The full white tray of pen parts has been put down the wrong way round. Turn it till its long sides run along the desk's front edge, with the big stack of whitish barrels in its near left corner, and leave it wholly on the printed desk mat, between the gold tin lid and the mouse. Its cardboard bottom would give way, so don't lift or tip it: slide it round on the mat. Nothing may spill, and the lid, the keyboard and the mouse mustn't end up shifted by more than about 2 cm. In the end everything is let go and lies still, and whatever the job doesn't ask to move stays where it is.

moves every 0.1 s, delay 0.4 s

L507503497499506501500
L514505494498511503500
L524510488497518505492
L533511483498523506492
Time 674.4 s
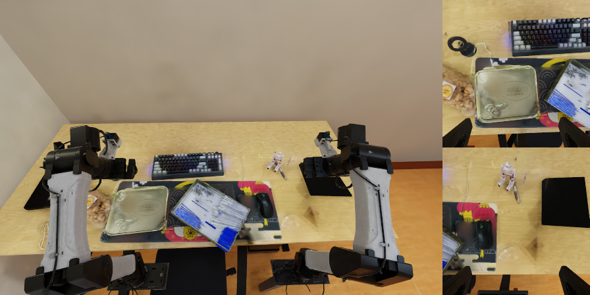C548 R591640351499589545600499505095 L415641347500588547600499503095

L537511478498526507490
L537510478498526508494
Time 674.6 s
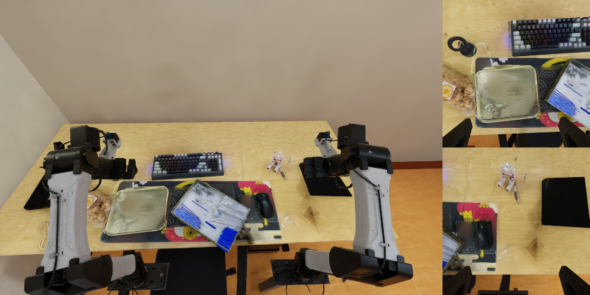C548 R591640351499589545600499505095 L415642347500588547600499501095

L536512479498526508492
L534515479497525508495
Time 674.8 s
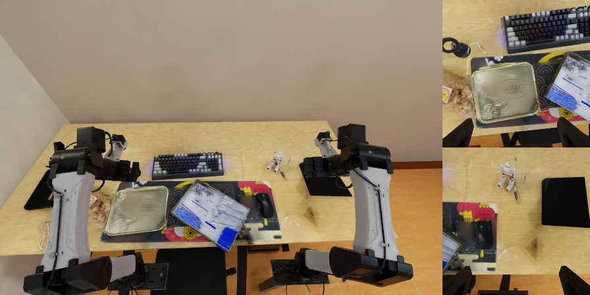C548 R591640351499589545600499505095 L421645345504590544599501489087

L532516479496525508492
L532515480497525508494
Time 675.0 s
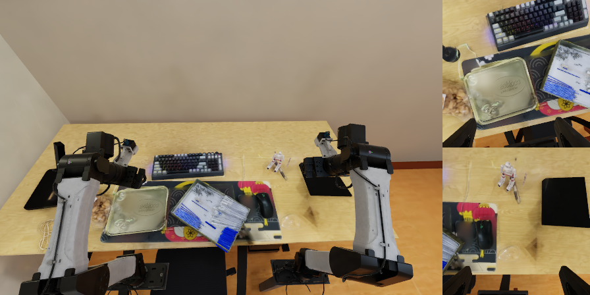C548 R591640351499589545600499505095 L428646342508590543597504474082

L532515480497525508491
L532516479497525508494
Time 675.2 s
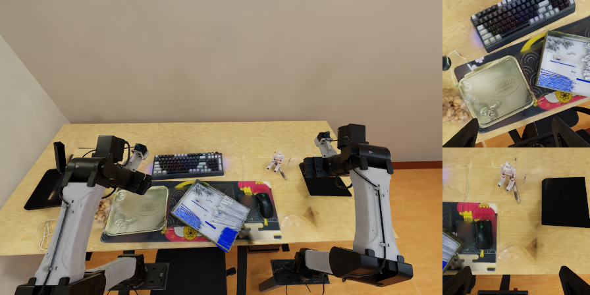C548 R591640351499589545600499505095 L432648340510591540593506464079

L531516480498524508491
L531517481498524507494
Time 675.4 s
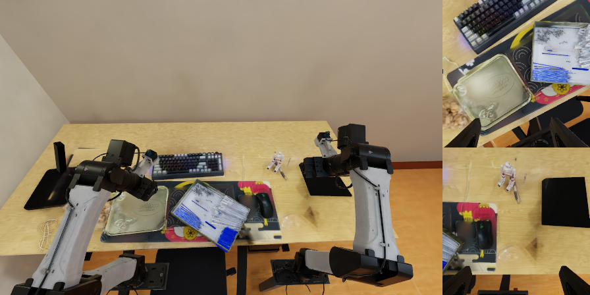C548 R591640351499589545600499505095 L438651337512592537587508451074

L530517483498524507492
L530517484499524507494
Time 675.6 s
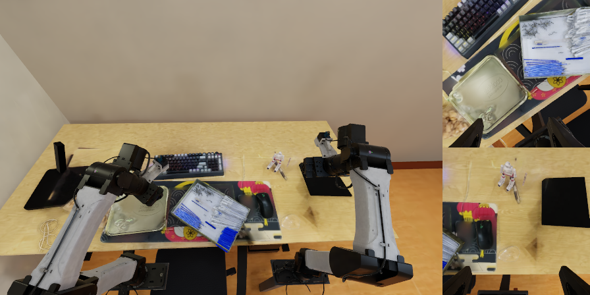C548 R591640351499589545600499505095 L446654333514594532576510436068

L531519485498524507491
L531522485497524507494
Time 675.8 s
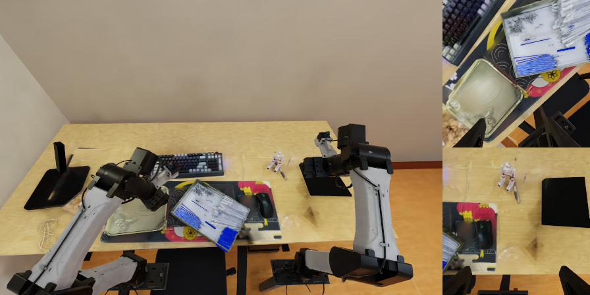C548 R591640351499589545600499505095 L451658329514595528566512426062

L531523486497524507492
L531523487498524507494
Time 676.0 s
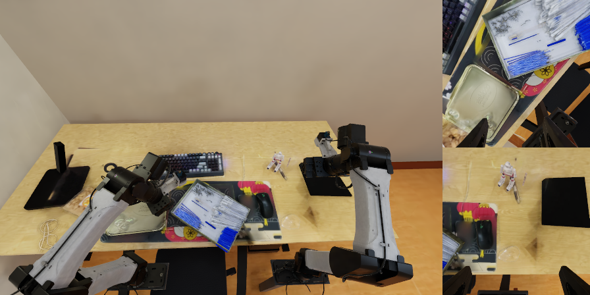C548 R591640351499589545600499505095 L455659327515596525558512419059

L531524487498525507491
L531525487498525507494
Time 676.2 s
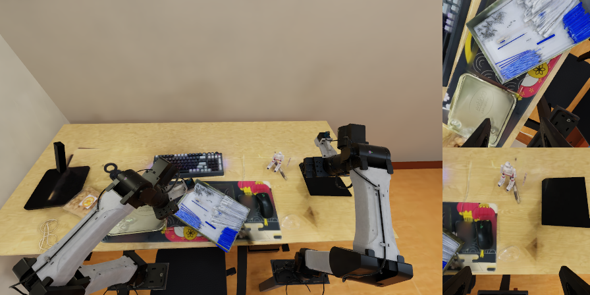C548 R591640351499589545600499505095 L462663323515597521543513410052

L530526486497525507492
L529527486497526507495
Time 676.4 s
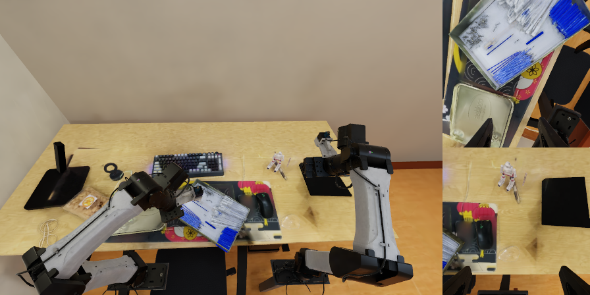C548 R591640351499589545600499505095 L466666321514597518533512407049

L528528487497526507494
L528529486497526507500
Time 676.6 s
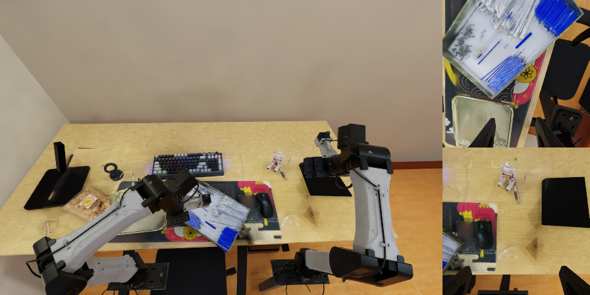C548 R591640351499589545600499505095 L471670319513598515520512403043

L525529487497525507500
L521526489497522506500
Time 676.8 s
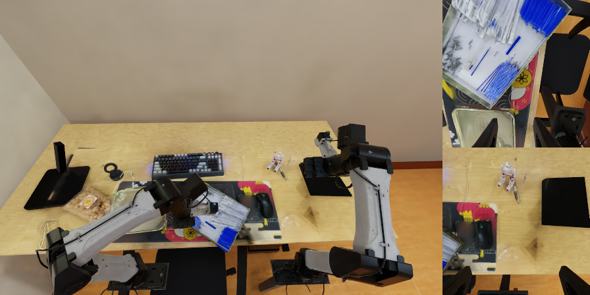C548 R591640351499589545600499505095 L478675316511599511503510401038

L515523491497519505500
L509515494498513503500
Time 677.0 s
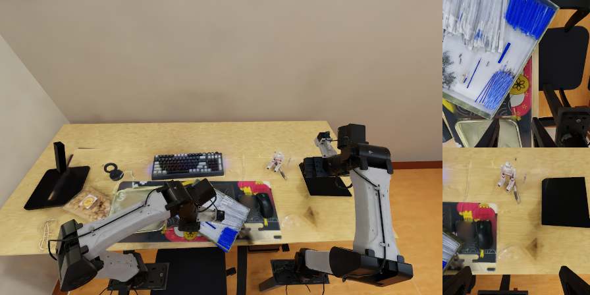C548 R591640351499589545600499505095 L482679314508599508490509401035

L506513494498513503500
L505512493498512504500
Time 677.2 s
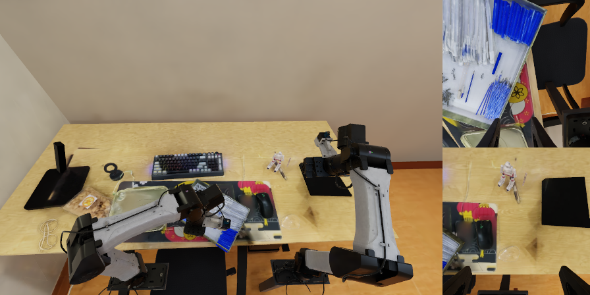C548 R591640351499589545600499505095 L485683312506600506480507402035

L504513492497513505500
L503513492497512505500
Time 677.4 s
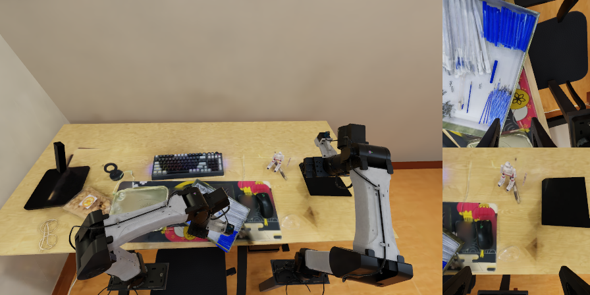C548 R591640351499589545600499505095 L488686312505600505472506404035

L503510494497511504500
L503509494497510504500
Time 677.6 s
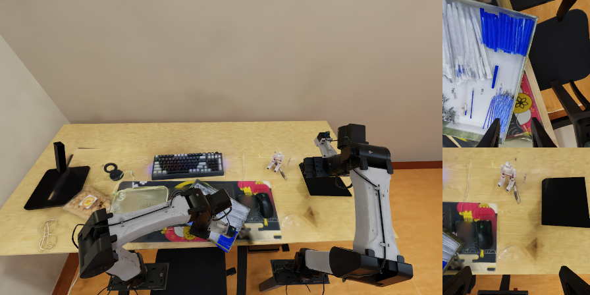C548 R591640351499589545600499505095 L490688312505600505465506406035

L503509494497511504500
L503508494497510504500
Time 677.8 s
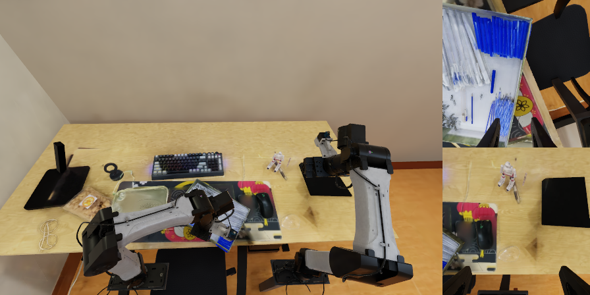C548 R591640351499589545600499505095 L491689311503600504461505408035

L502505495498508502500
L502502496498505501500
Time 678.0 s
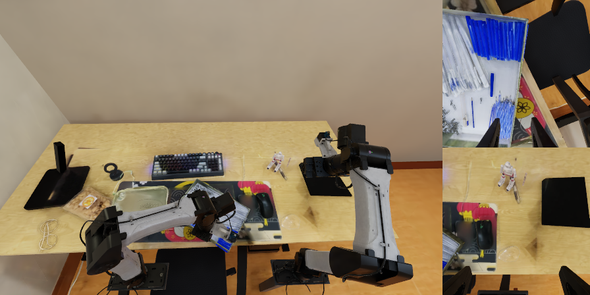C548 R591640351499589545600499505095 L491691311502600503456504410035

L501500497498503501500
L500500496498502501500
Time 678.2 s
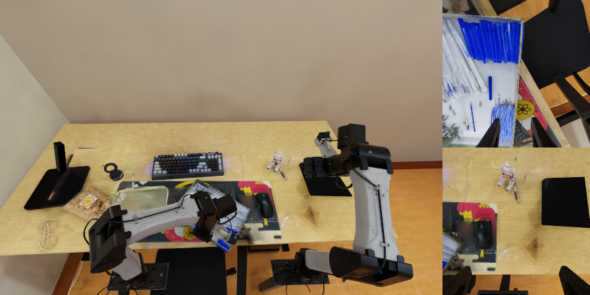C548 R591640351499589545600499505095 L492693310500600502453502412035

L499500496498502502500
L499500496498502502500
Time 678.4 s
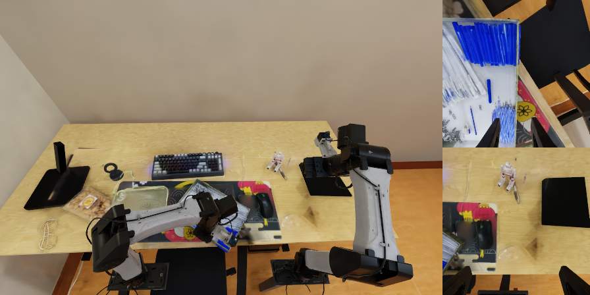C548 R591640351499589545600499505095 L492693310500600502450502414035

L499500496498502502500
L499500496498501502500
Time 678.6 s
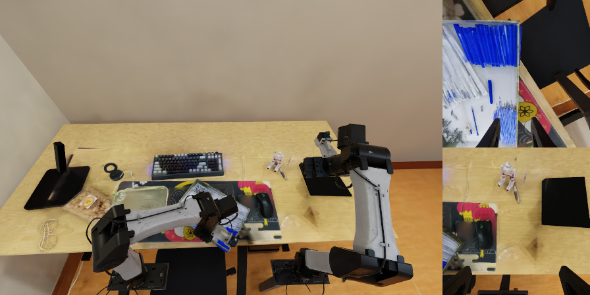C548 R591640351499589545600499505095 L492693310500600502449502414035

L499500496
L499500496
L499500496
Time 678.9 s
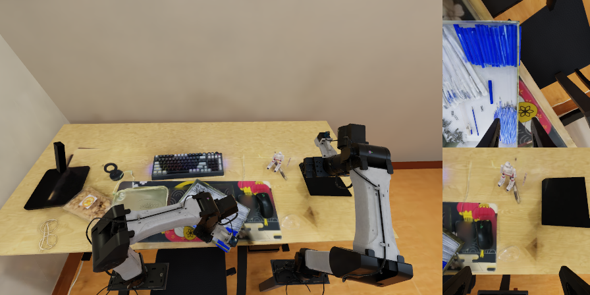C548 R591640351499589545600499505095 L492693310500600502449502414035

L499500496
L499499496
L499498497
L498499497
L498499497
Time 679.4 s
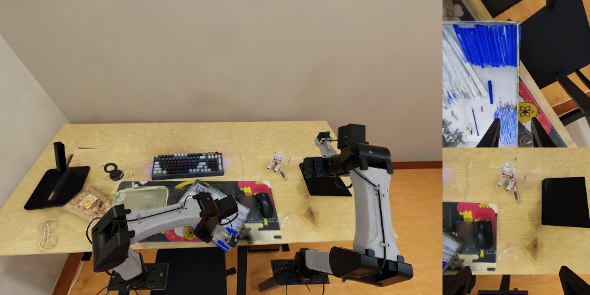C548 R591640351499589545600499505095 L493694310500600502448502414035

L498500497
L498500497
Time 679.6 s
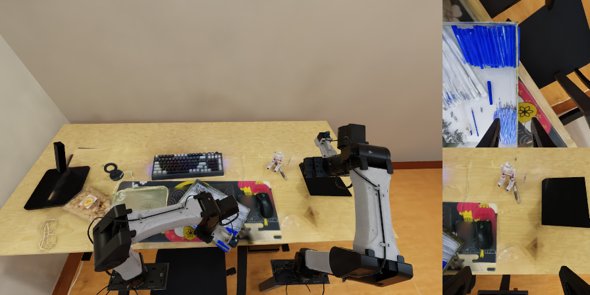C548 R591640351499589545600499505095 L493694310499600502448501415035

L499500498
L499500498
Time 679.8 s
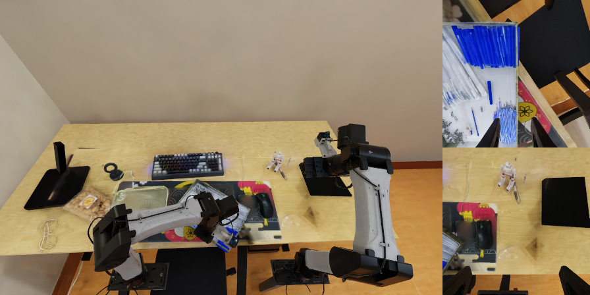C548 R591640351499589545600499505095 L493693310499600502448501415035

L498500498
L499499498
L499499498
L499499498
L499500498
L500514498
L501526498
L502534498
L501534498
L503527500
L503522500
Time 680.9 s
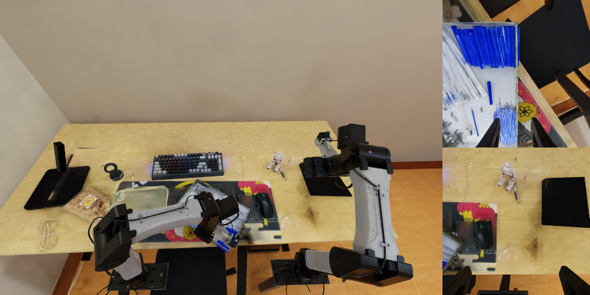C548 R591640351499589545600499505095 L493696310499600502448501415035

L502518500
L501517499
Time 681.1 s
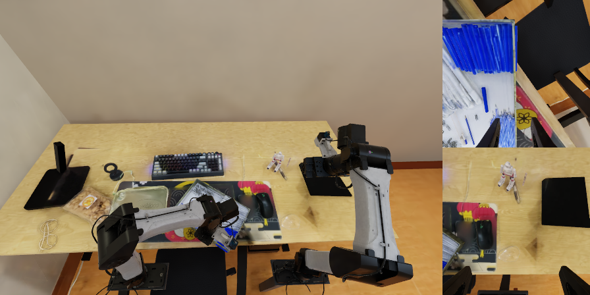C548 R591640351499589545600499505095 L492701309497600500448499415035

L500514499
L500514499499499499483
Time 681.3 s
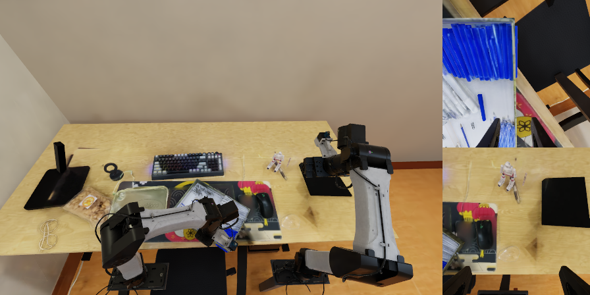C548 R591640351499589545600499505095 L493704309497600501448499415035

L499513498499499499483
L498514498499499500491
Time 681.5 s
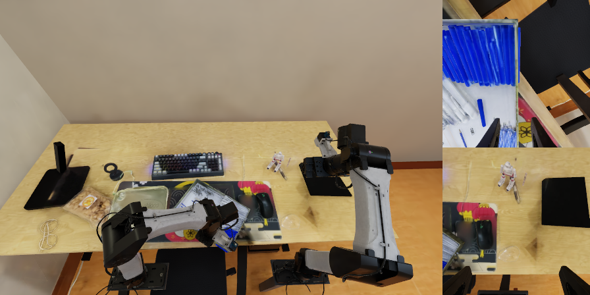C548 R591640351499589545600499505095 L493706309498600501448500415035

L497512497
L498509498
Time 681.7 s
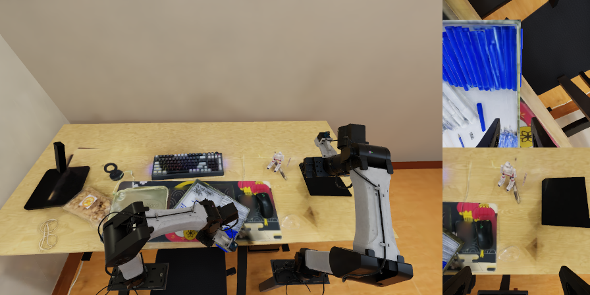C548 R591640351499589545600499505095 L493708310499600501448500415031

L497507497
L497505497
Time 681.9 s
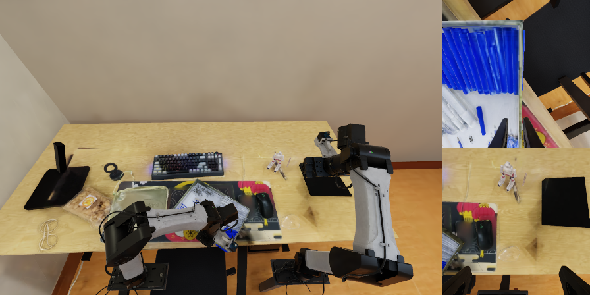C548 R591640351499589545600499505095 L494709310499600502448501415018

L496505497
L496505497
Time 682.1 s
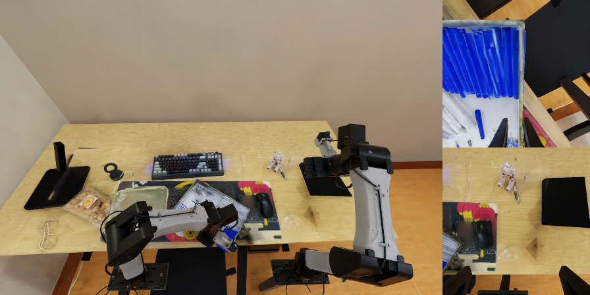C548 R591640351499589545600499505095 L494711310499600502448501415018

L496505497
L496505497
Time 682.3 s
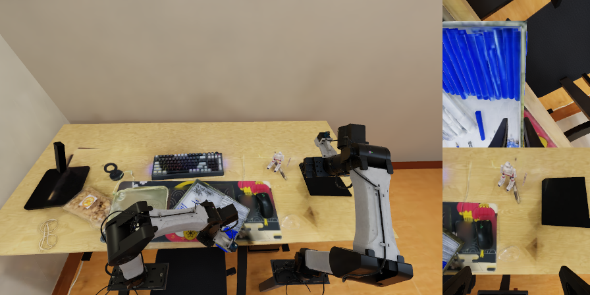C548 R591640351499589545600499505095 L494711310499600502448501415018

L496505497
L496505497
L496504497
L497503497
L499501498
hold
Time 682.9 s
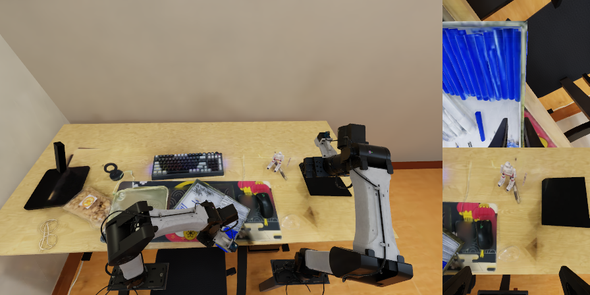C548 R591640351499589545600499505095 L494711310499600502448501415018

hold
hold
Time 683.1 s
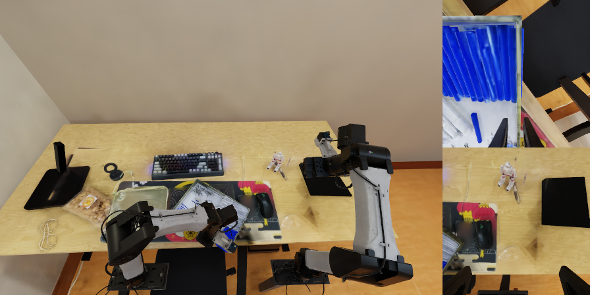C548 R591640351499589545600499505095 L493712309499600501448500415018

L500500499499499499495
L500500499499499500495
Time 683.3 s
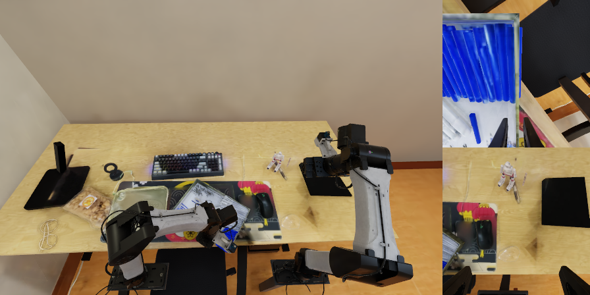C548 R591640351499589545600499505095 L493712309498600501448500415018

L500500500499500500493
L500499500500500500494
L500499500500500500495
L500499500500500500495
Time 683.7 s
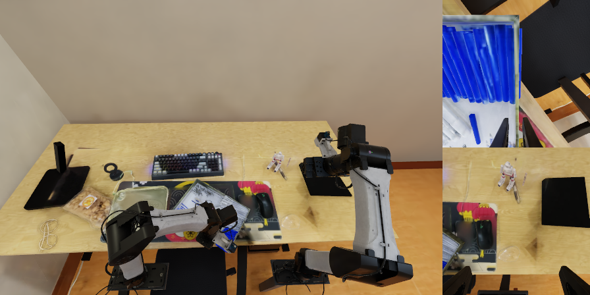C548 R591640351499589545600499505095 L493712309499600501448500415014

L500499500500500500495
hold
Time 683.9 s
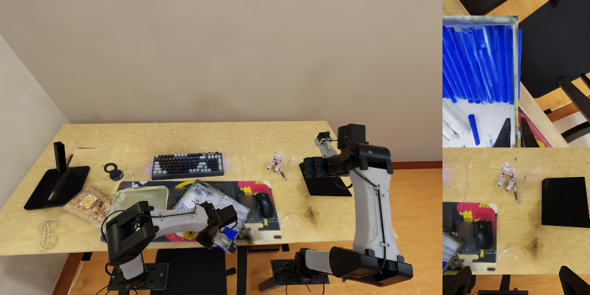C548 R591640351499589545600499505095 L493712309499600500448500415009

hold
hold
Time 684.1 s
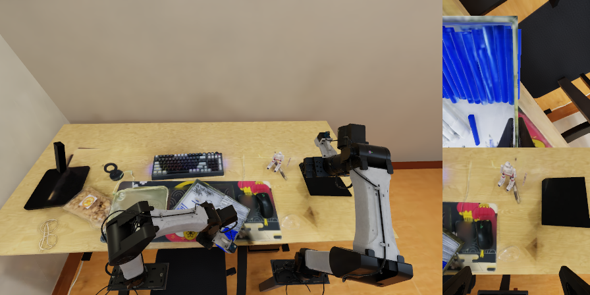C548 R591640351499589545600499505095 L493712309499600500448500415003

L505498500500495500506
L510497501500489500500
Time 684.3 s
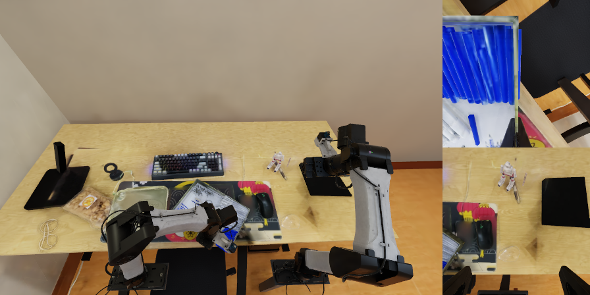C548 R591640351499589545600499505095 L493712309499600500448500415003

L516497501500485500500
L517497502500483500500
L514497502500483500500
L509497501499485501500
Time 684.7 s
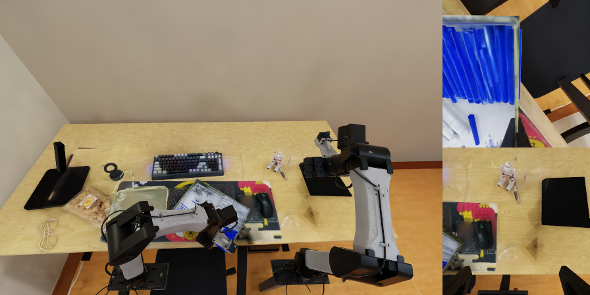C548 R591640351499589545600499505095 L493712309499600501449500414003

L507497501499485501500
L507497502499485501500
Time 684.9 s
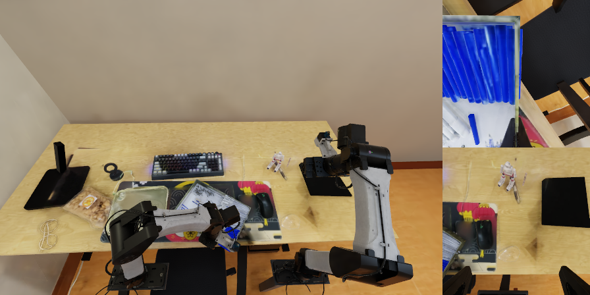C548 R591640351499589545600499505095 L497712309499600501455501411003

L507497502500485501500
L507497502500485501500
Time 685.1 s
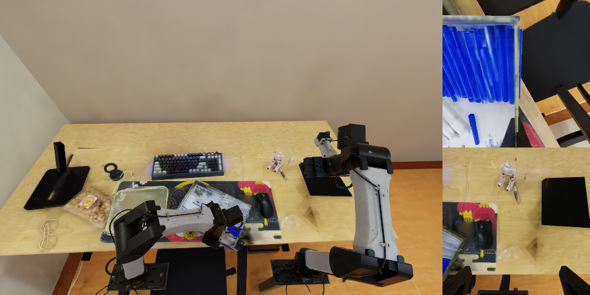C548 R591640351499589545600499505095 L499712309500600501459501409003

L504498502500488502500
L501498502500490502500
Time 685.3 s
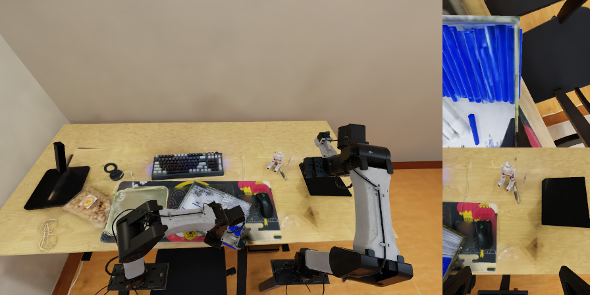C548 R591640351499589545600499505095 L500712309500600501463501407003

L499498502500493502500
L497498502500494502500
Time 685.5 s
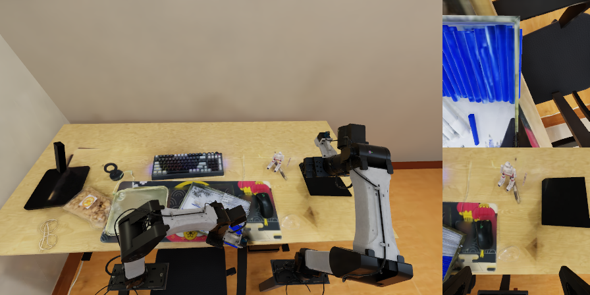C548 R591640351499589545600499505095 L502712310500600501467501405003

L497498502500495502500
L497498502500495502500
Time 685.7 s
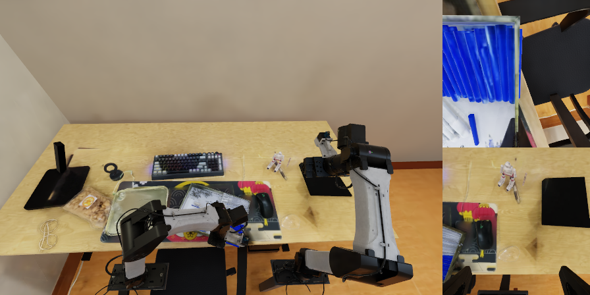C548 R591640351499589545600499505095 L503712309500600501471501404003

L497498501500495502500
L497498501500495502500
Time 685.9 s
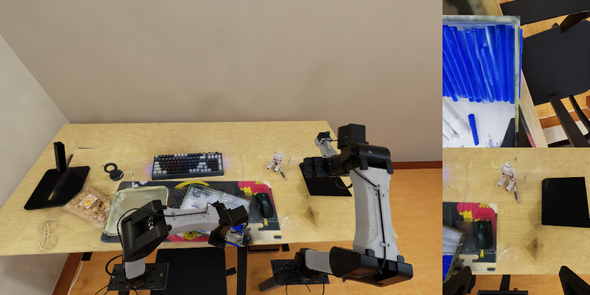C548 R591640351499589545600499505095 L503712309500600501472501404003

L498497501500495502500
L497498501500495502500
L497498501500495502500
L497498502500495502500
L497498502500495502500
L497498501500495502500
L497498501500495502500
L498497501500495502500
L497498502500495502500
L497498502500495502500
L497498502500495502500
L497498501500495502500
L497498501500495502500
L497498501500496502500
L497498501500497502500
L497498501500497502500
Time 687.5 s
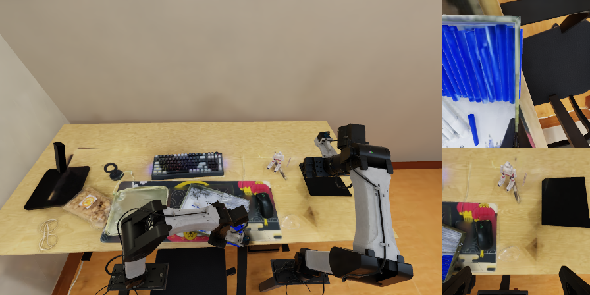C548 R591640351499589545600499505095 L503712309500600501473501404002

L497498501500497502500
L497498501500497502500
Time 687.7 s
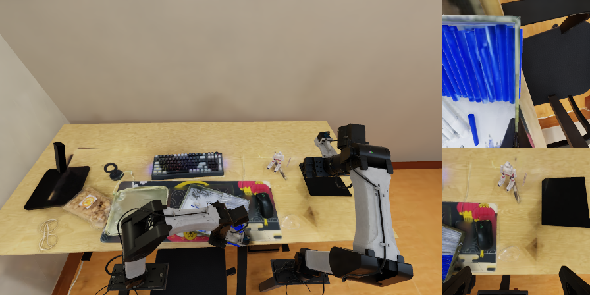C548 R591640351499589545600499505095 L503712309500600500473501404002

L503498503500491502500
L509498505500485502500
L517499508500478501500
L521499510500473501500
L522499513500470501500
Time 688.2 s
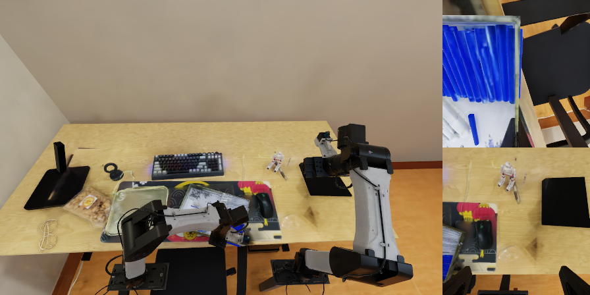C548 R591640351499589545600499505095 L504712309500600500475500403003

L521499514500469501500
L519499515500468501500
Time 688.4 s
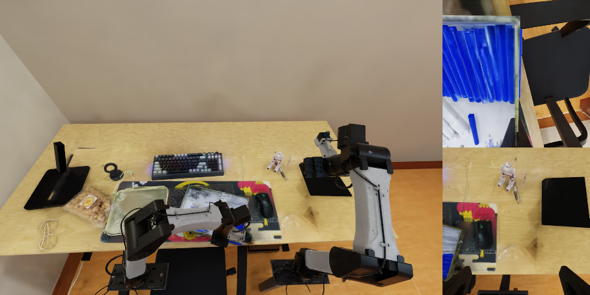C548 R591640351499589545600499505095 L506712310499600500483500401002

L517499517500467501500
L515499520500467501500
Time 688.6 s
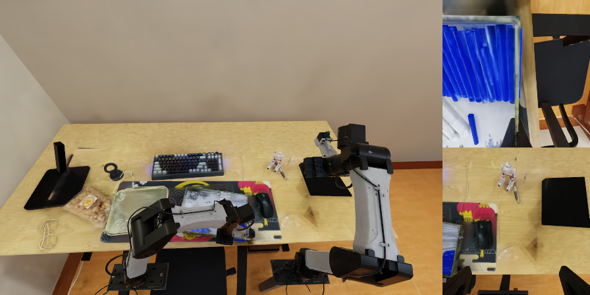C548 R591640351499589545600499505095 L510712312499600500492500400003

L513499523500466501500
L511499525500466501500
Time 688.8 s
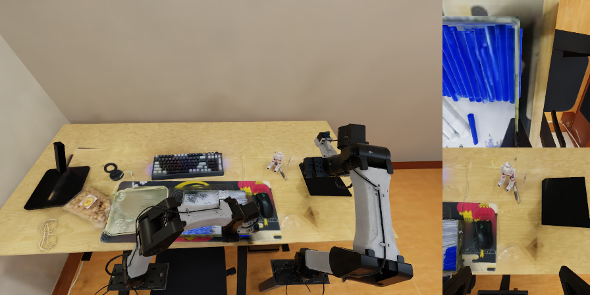C548 R591640351499589545600499505095 L514712314500600501506501400002

L510500527500466501500
L507500527500467501500
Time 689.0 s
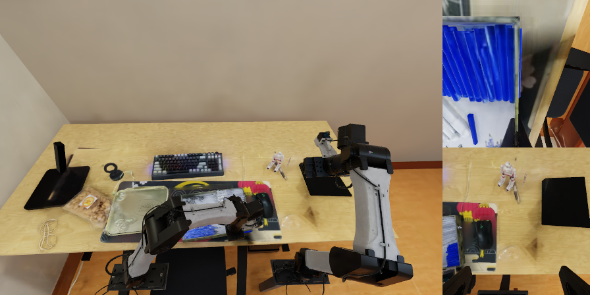C548 R591640351499589545600499505095 L518712316499600501520501402003

L506500528500467501500
L504501529500467501500
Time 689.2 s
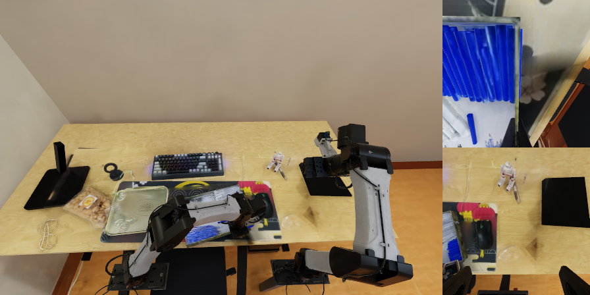C548 R591640351499589545600499505095 L521712319499600500534501406003

L502501529500466501500
L500500529500467501500
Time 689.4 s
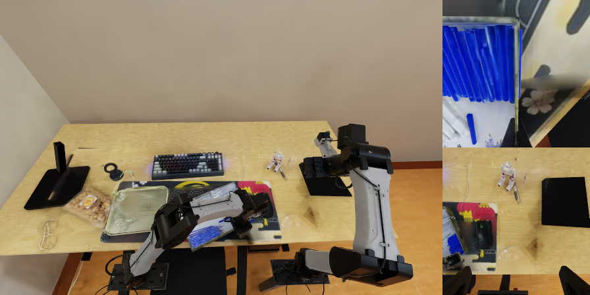C548 R591640351499589545600499505095 L523712322499600500548500412003

L498501529499466502500
L496501530499467502500
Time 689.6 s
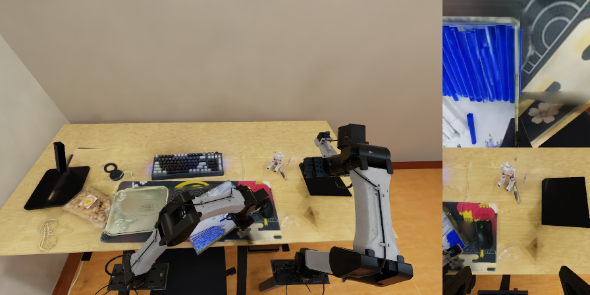C548 R591640351499589545600499505095 L525712327499600500563501423003

L494501529500467501500
L490501528500467501500
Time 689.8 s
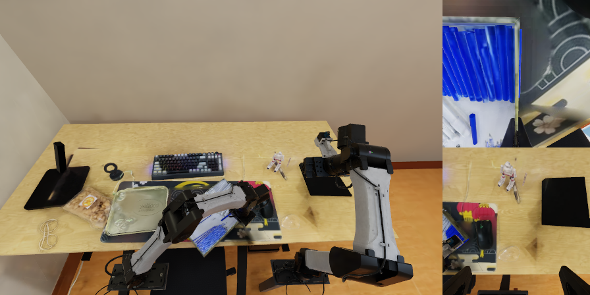C548 R591640351499589545600499505095 L526712331500600500574501433003

L489501528500467501500
L489501529500467501500
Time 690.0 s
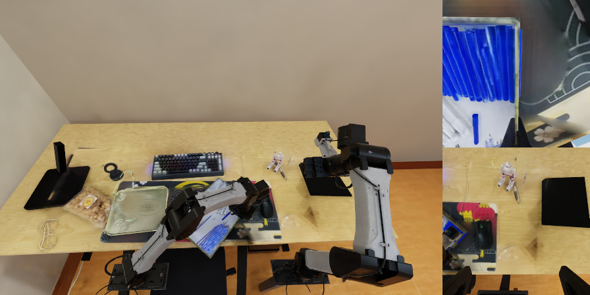C548 R591640351499589545600499505095 L527712336499600500584501445003

L488502529500467501500
L485502528500467501500
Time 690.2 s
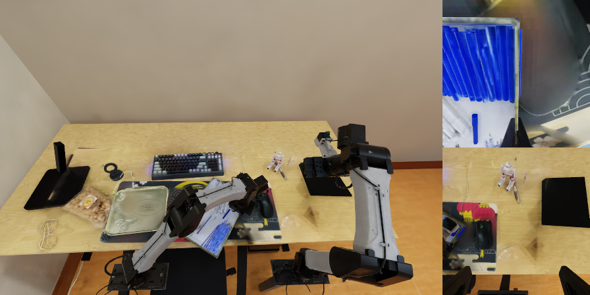C548 R591640351499589545600499505095 L526712340499600500591501458002

L483502527500467501500
L481502526500468501500
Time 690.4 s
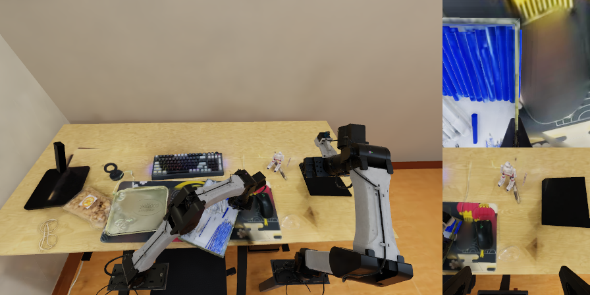C548 R591640351499589545600499505095 L525711343499600500595501469003

L480502526500468501500
L479500525500468501500
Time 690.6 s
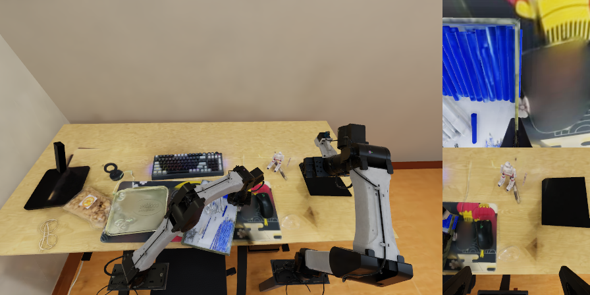C548 R591640351499589545600499505095 L524711347499600499599501483003

L477498525500468501500
L474496523500468501500
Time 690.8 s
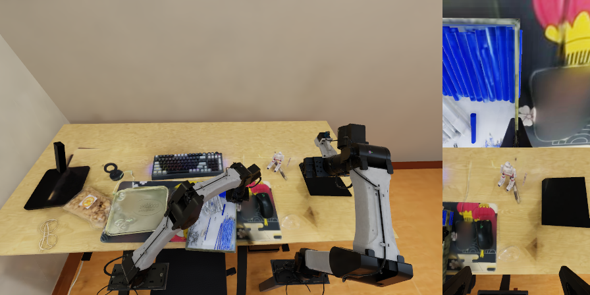C548 R591640351499589545600499505095 L522711351499600499600501499003

L473494522501468501500
L471494520501469501500
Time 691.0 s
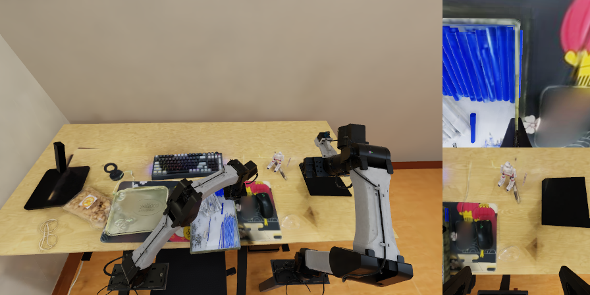C548 R591640351499589545600499505095 L519711354499600499599501514003

L470493518501470501500
L466493517501469502500
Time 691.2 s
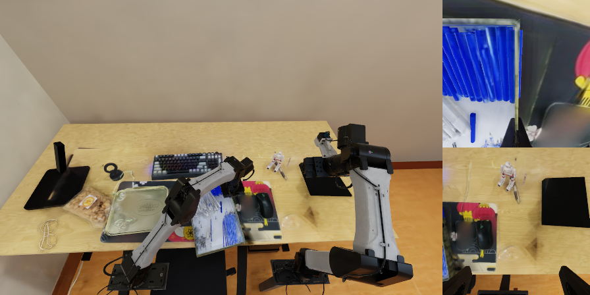C548 R591640351499589545600499505095 L516711358500600498596501529003

L461493519502467502500
L457492519502467503500
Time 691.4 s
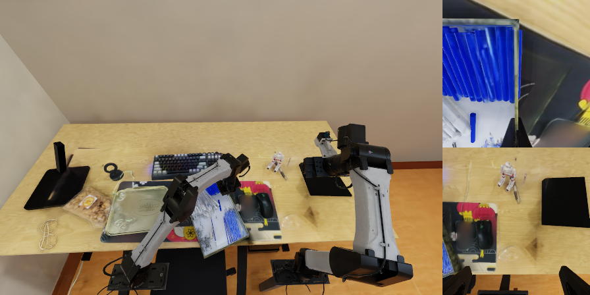C548 R591640351499589545600499505095 L512711361500600498590501543003

L455492518503467503500
L454492517503467504500
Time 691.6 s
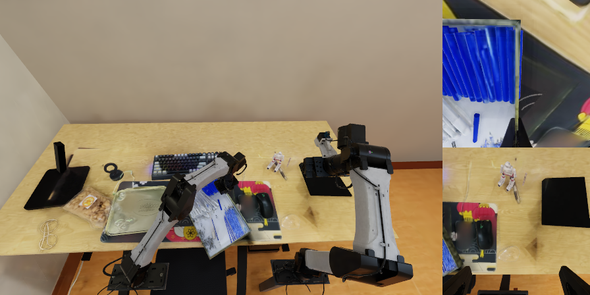C548 R591640351499589545600499505095 L509712363501600496582502557003

L453492515503467504500
L452492514503468504500
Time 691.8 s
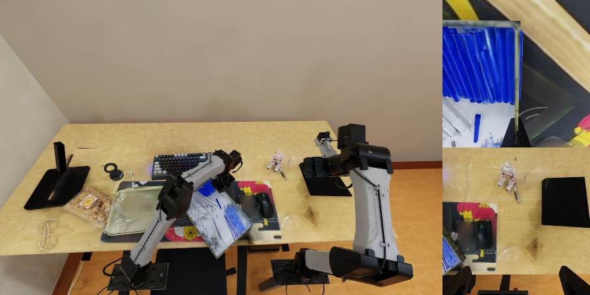C548 R591640351499589545600499505095 L505712365501600496575502566003

L451491512503468504500
L451492510503469504500
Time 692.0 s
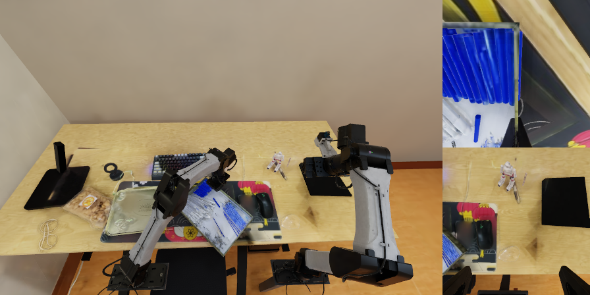C548 R591640351499589545600499505095 L499712368502600495561503579003

L455493508503472504500
L462493507503477504500
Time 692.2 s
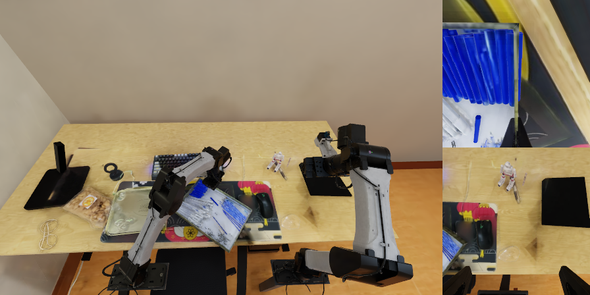C548 R591640351499589545600499505095 L493712369502600495548503588003

L467494505503481504500
L471494504503484504500
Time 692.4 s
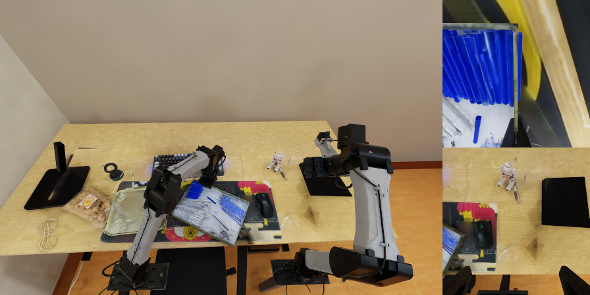C548 R591640351499589545600499505095 L487712371502600495534504594003

L473495502503485504500
L474496502502487504500
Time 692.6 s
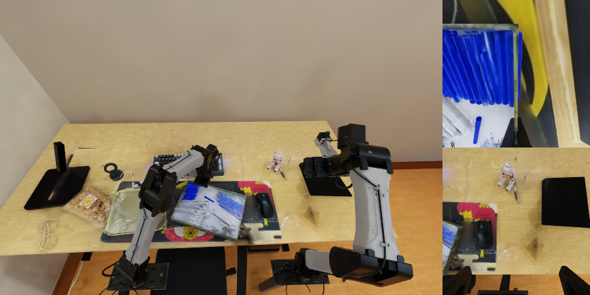C548 R591640351499589545600499505095 L483712371503600495525504597003

L477496501502490504500
L478497501502491504500
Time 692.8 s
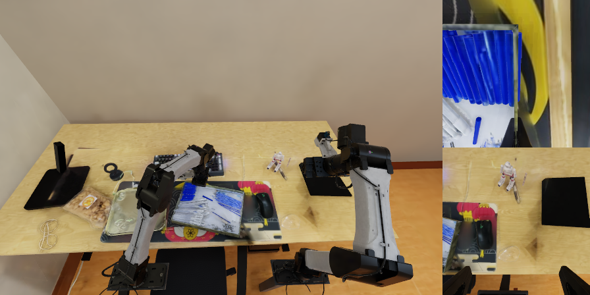C548 R591640351499589545600499505095 L480712372503600496515504599003

L477498500501491504500
L476498499501490505500
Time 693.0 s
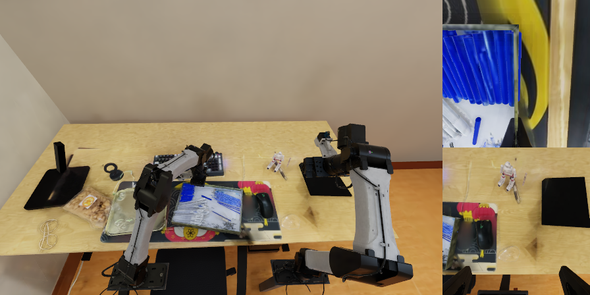C548 R591640351499589545600499505095 L478712372503600497510503599003

L475499499501490505500
L477499498500492505500
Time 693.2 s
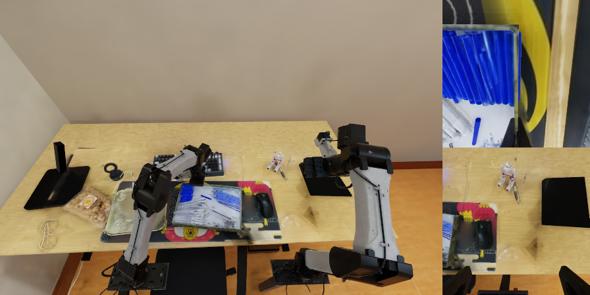C548 R591640351499589545600499505095 L477712372503600497507503600003

L480499498500494505500
L481499498500495505500
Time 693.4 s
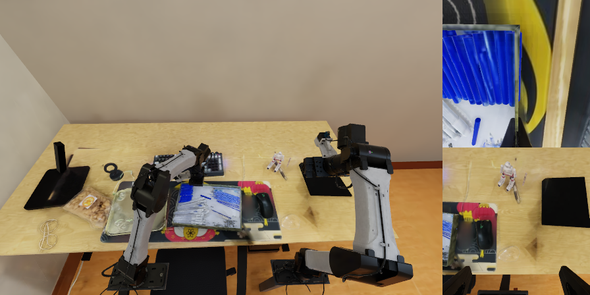C548 R591640351499589545600499505095 L476712372504600498505502600003

L482499498500496505500
L483499498500496505500
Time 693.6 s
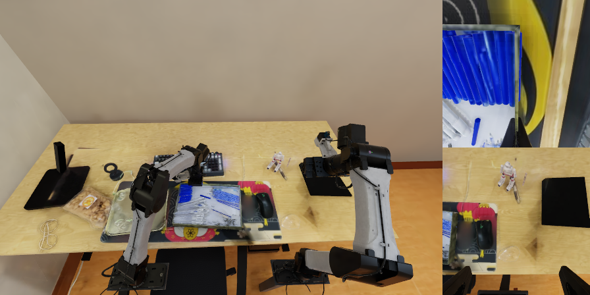C548 R591640351499589545600499505095 L475712373504600498501502600003

L483499498500496505500
L483499498500496505500
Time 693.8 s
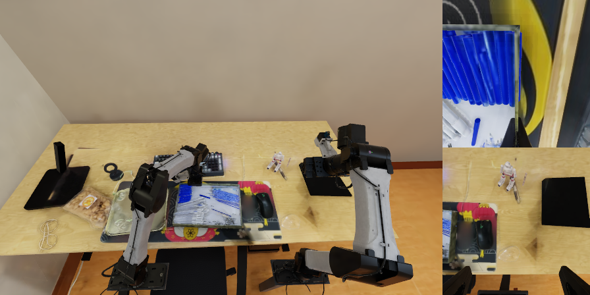C548 R591640351499589545600499505095 L475712373504600498501502600002

L483499498500496505500
L483499498500496505500
L484499498500497505500
L487499498500498504500
L490499499500500504500
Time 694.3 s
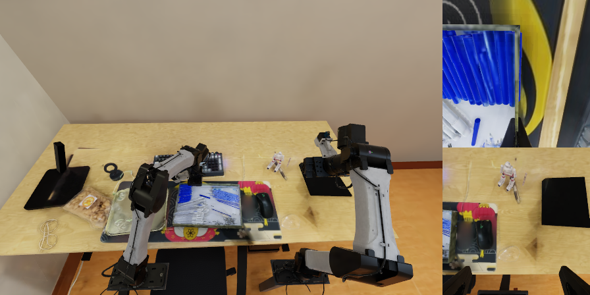C548 R591640351499589545600499505095 L474712373504600498500502600002

L493499499500501503500
L494499499500501503500
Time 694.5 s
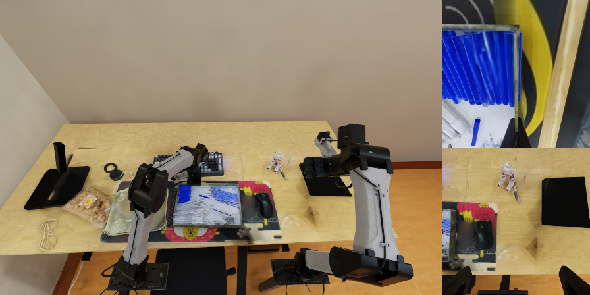C548 R591640351499589545600499505095 L473712372503600498498502600003

L494499499500501503500
L494499499500501503500
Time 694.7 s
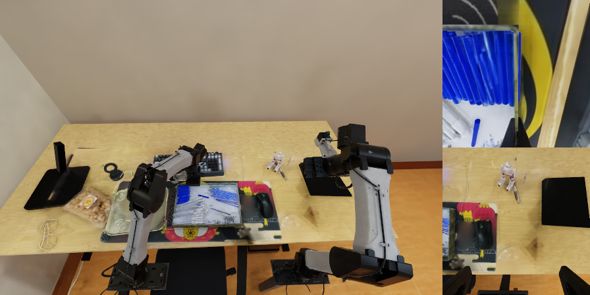C548 R591640351499589545600499505095 L472712372502600498496502600002

L494499499500501503500
L494499499500501503500
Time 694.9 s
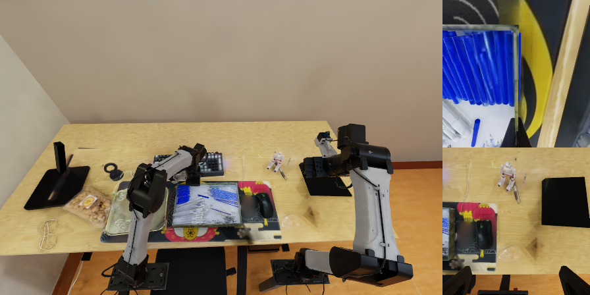C548 R591640351499589545600499505095 L472712372502600498496502600002

L494499499500501503500
L494499499500501503500
L495499499
L497499499
L498499499
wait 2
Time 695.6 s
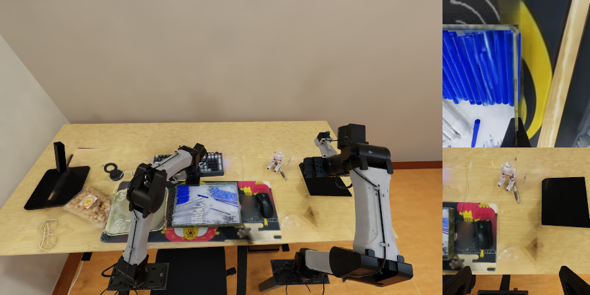C548 R591640351499589545600499505095 L471712372501600498495502600002

hold
L500499499500502501519
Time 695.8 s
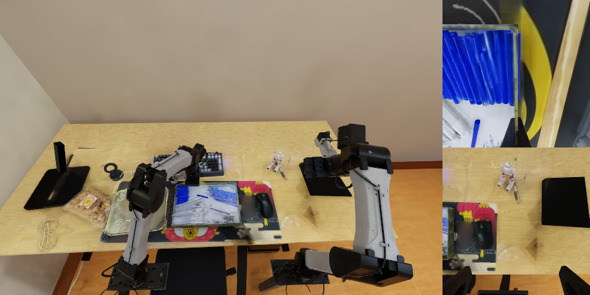C548 R591640351499589545600499505095 L470712372500600498495502600002

L500499499500502501519
L503499501500502499513
L511498504501503495500
L515498505502503494500
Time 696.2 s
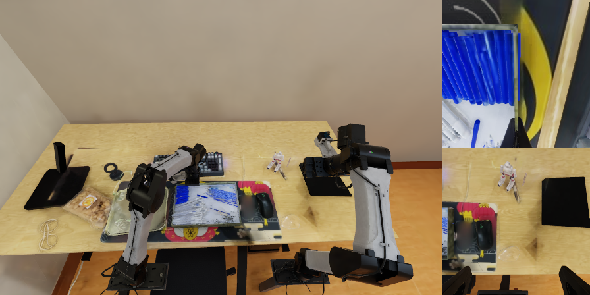C548 R591640351499589545600499505095 L469712372498600498495502600009

L517498505502503493500
L517488505502503493505
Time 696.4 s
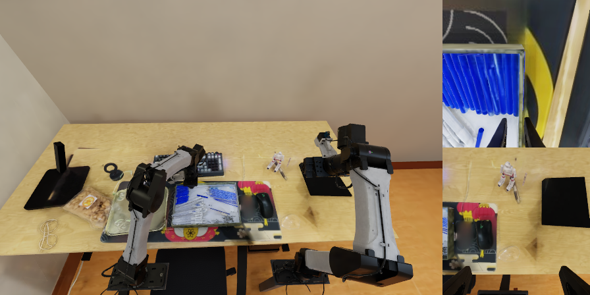C548 R591640351499589545600499505095 L467712371495600497494503600020

L518478505502503493500
L518458506503503492507
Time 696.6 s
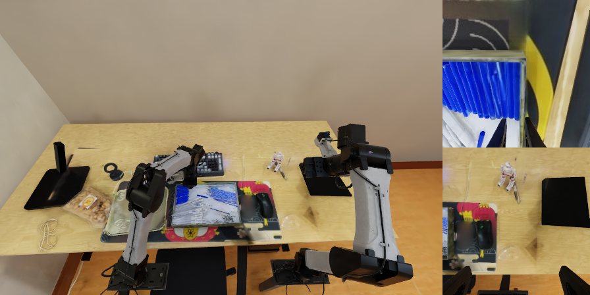C548 R591640351499589545600499505095 L466712371493600496494503600021

L519441508504503492500
L516433502504503492500
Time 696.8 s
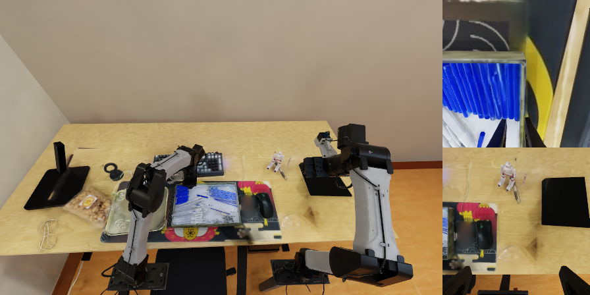C548 R591640351499589545600499505095 L466712371493600496494503600022

L513434493503503492500
L508449481501503493500
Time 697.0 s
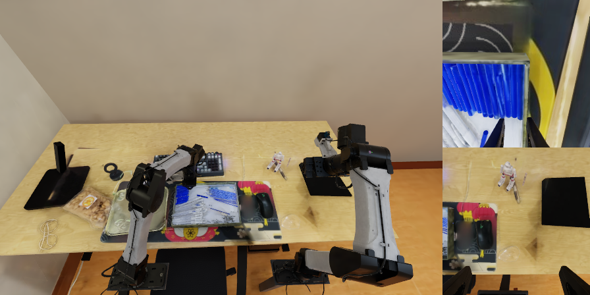C548 R591640351499589545600499505095 L465710370492600495494505600027

L506463477500503494500
L509478484500503493500
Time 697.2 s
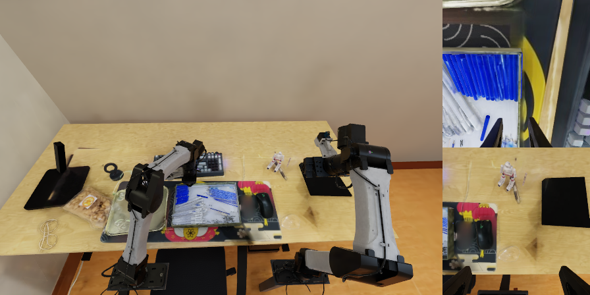C548 R591640351499589545600499505095 L466700372494600498494502600029

L512490492500503493500
L516496500500503493500
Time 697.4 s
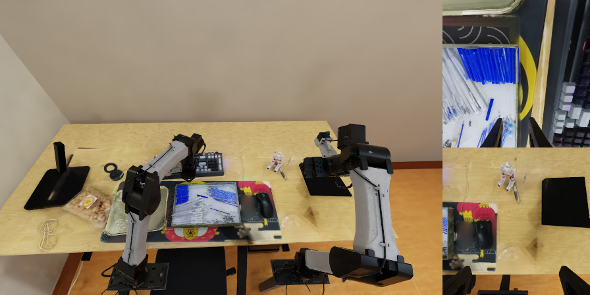C548 R591640351499589545600499505095 L465691370494600498494501600029

L517498503501503493500
L517498504501503493500
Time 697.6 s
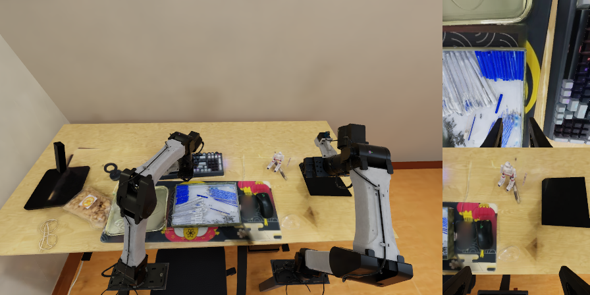C548 R591640351499589545600499505095 L464687367494600498494501600029

L518498505502503492500
L518498506502503492500
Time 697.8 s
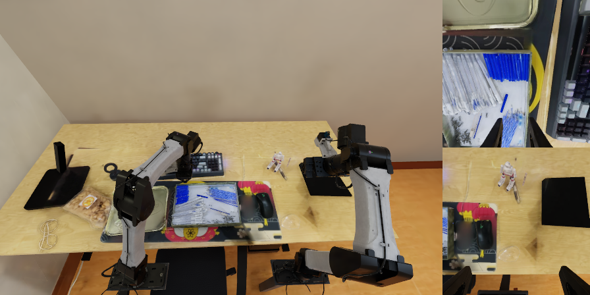C548 R591640351499589545600499505095 L463686365493600497494502600029

L518498506502503492500
L518498506502503492500
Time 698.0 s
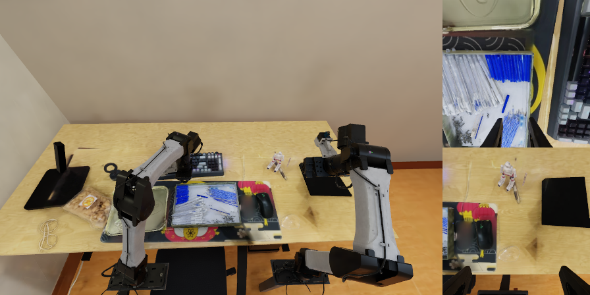C548 R591640351499589545600499505095 L463686365493600496494503600029

L518498506502503492500
L518498506502503492500
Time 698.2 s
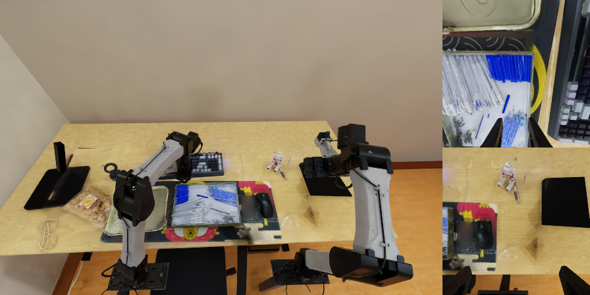C548 R591640351499589545600499505095 L463686365493600496494503600029

L518498506502503492500
L518498506502503492500
L516499506502503493500
L512500505502502495500
L507501503501501497500
L505501502
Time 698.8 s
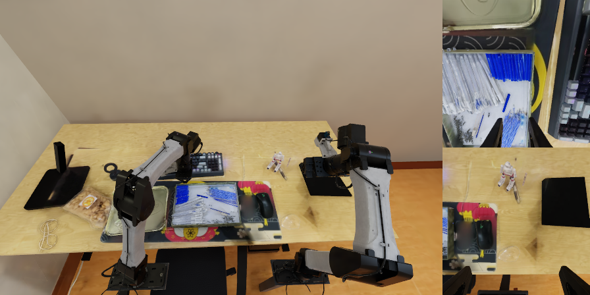C548 R591640351499589545600499505095 L464685365495600497494503600029

L504502501
L503501501
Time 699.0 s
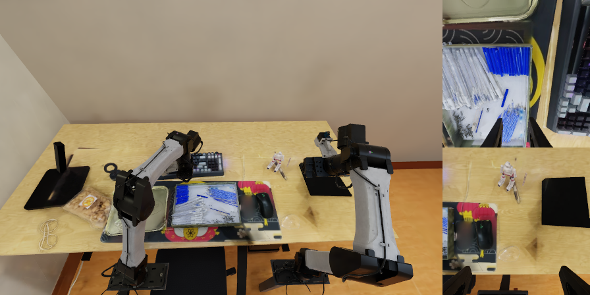C548 R591640351499589545600499505095 L466685366498600498495502600029

L503501501
L503501501
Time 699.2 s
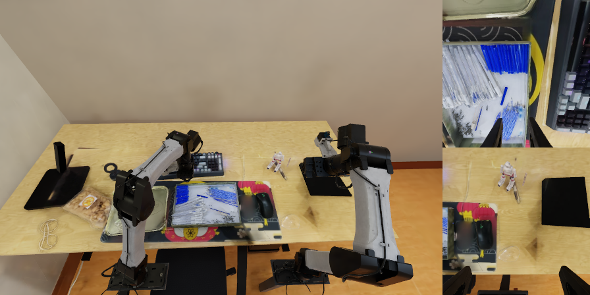C548 R591640351499589545600499505095 L466685366499600498495502600029

L503502501
L503501501
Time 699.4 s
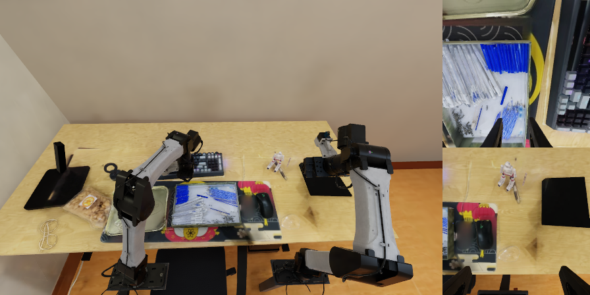C548 R591640351499589545600499505095 L466685366499600498495502600029

L503501501
L503501501
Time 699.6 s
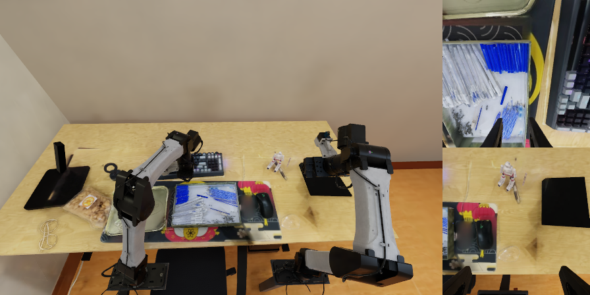C548 R591640351499589545600499505095 L466685366499600498495502600029

L503502501
L503501501
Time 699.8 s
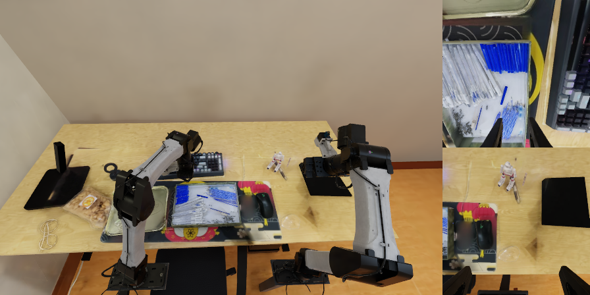C548 R591640351499589545600499505095 L466685366499600498495502600029

L502501501
L502501501
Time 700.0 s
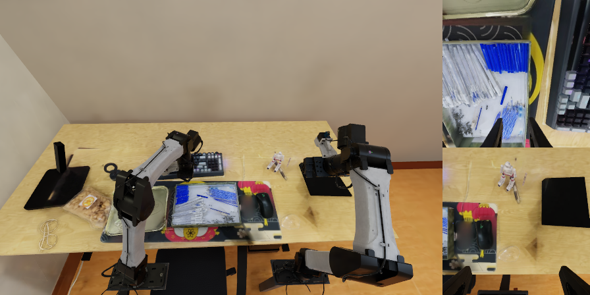C548 R591640351499589545600499505095 L466685366499600498495502600029

L502501501
L502501501
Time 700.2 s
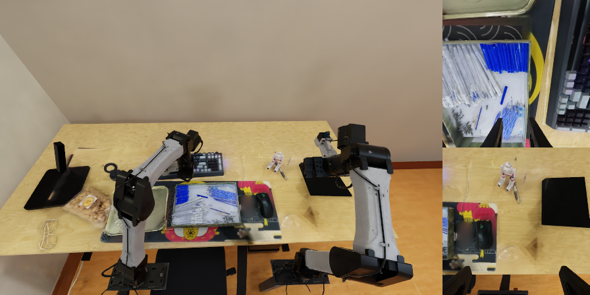C548 R591640351499589545600499505095 L466685366499600498495502600029

L502501501
L502501501
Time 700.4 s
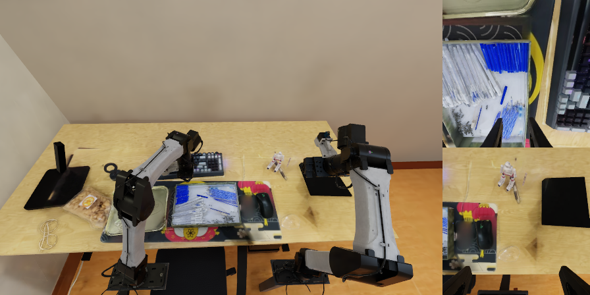C548 R591640351499589545600499505095 L466685366500600498495502600029

L502502501
L502502500
done
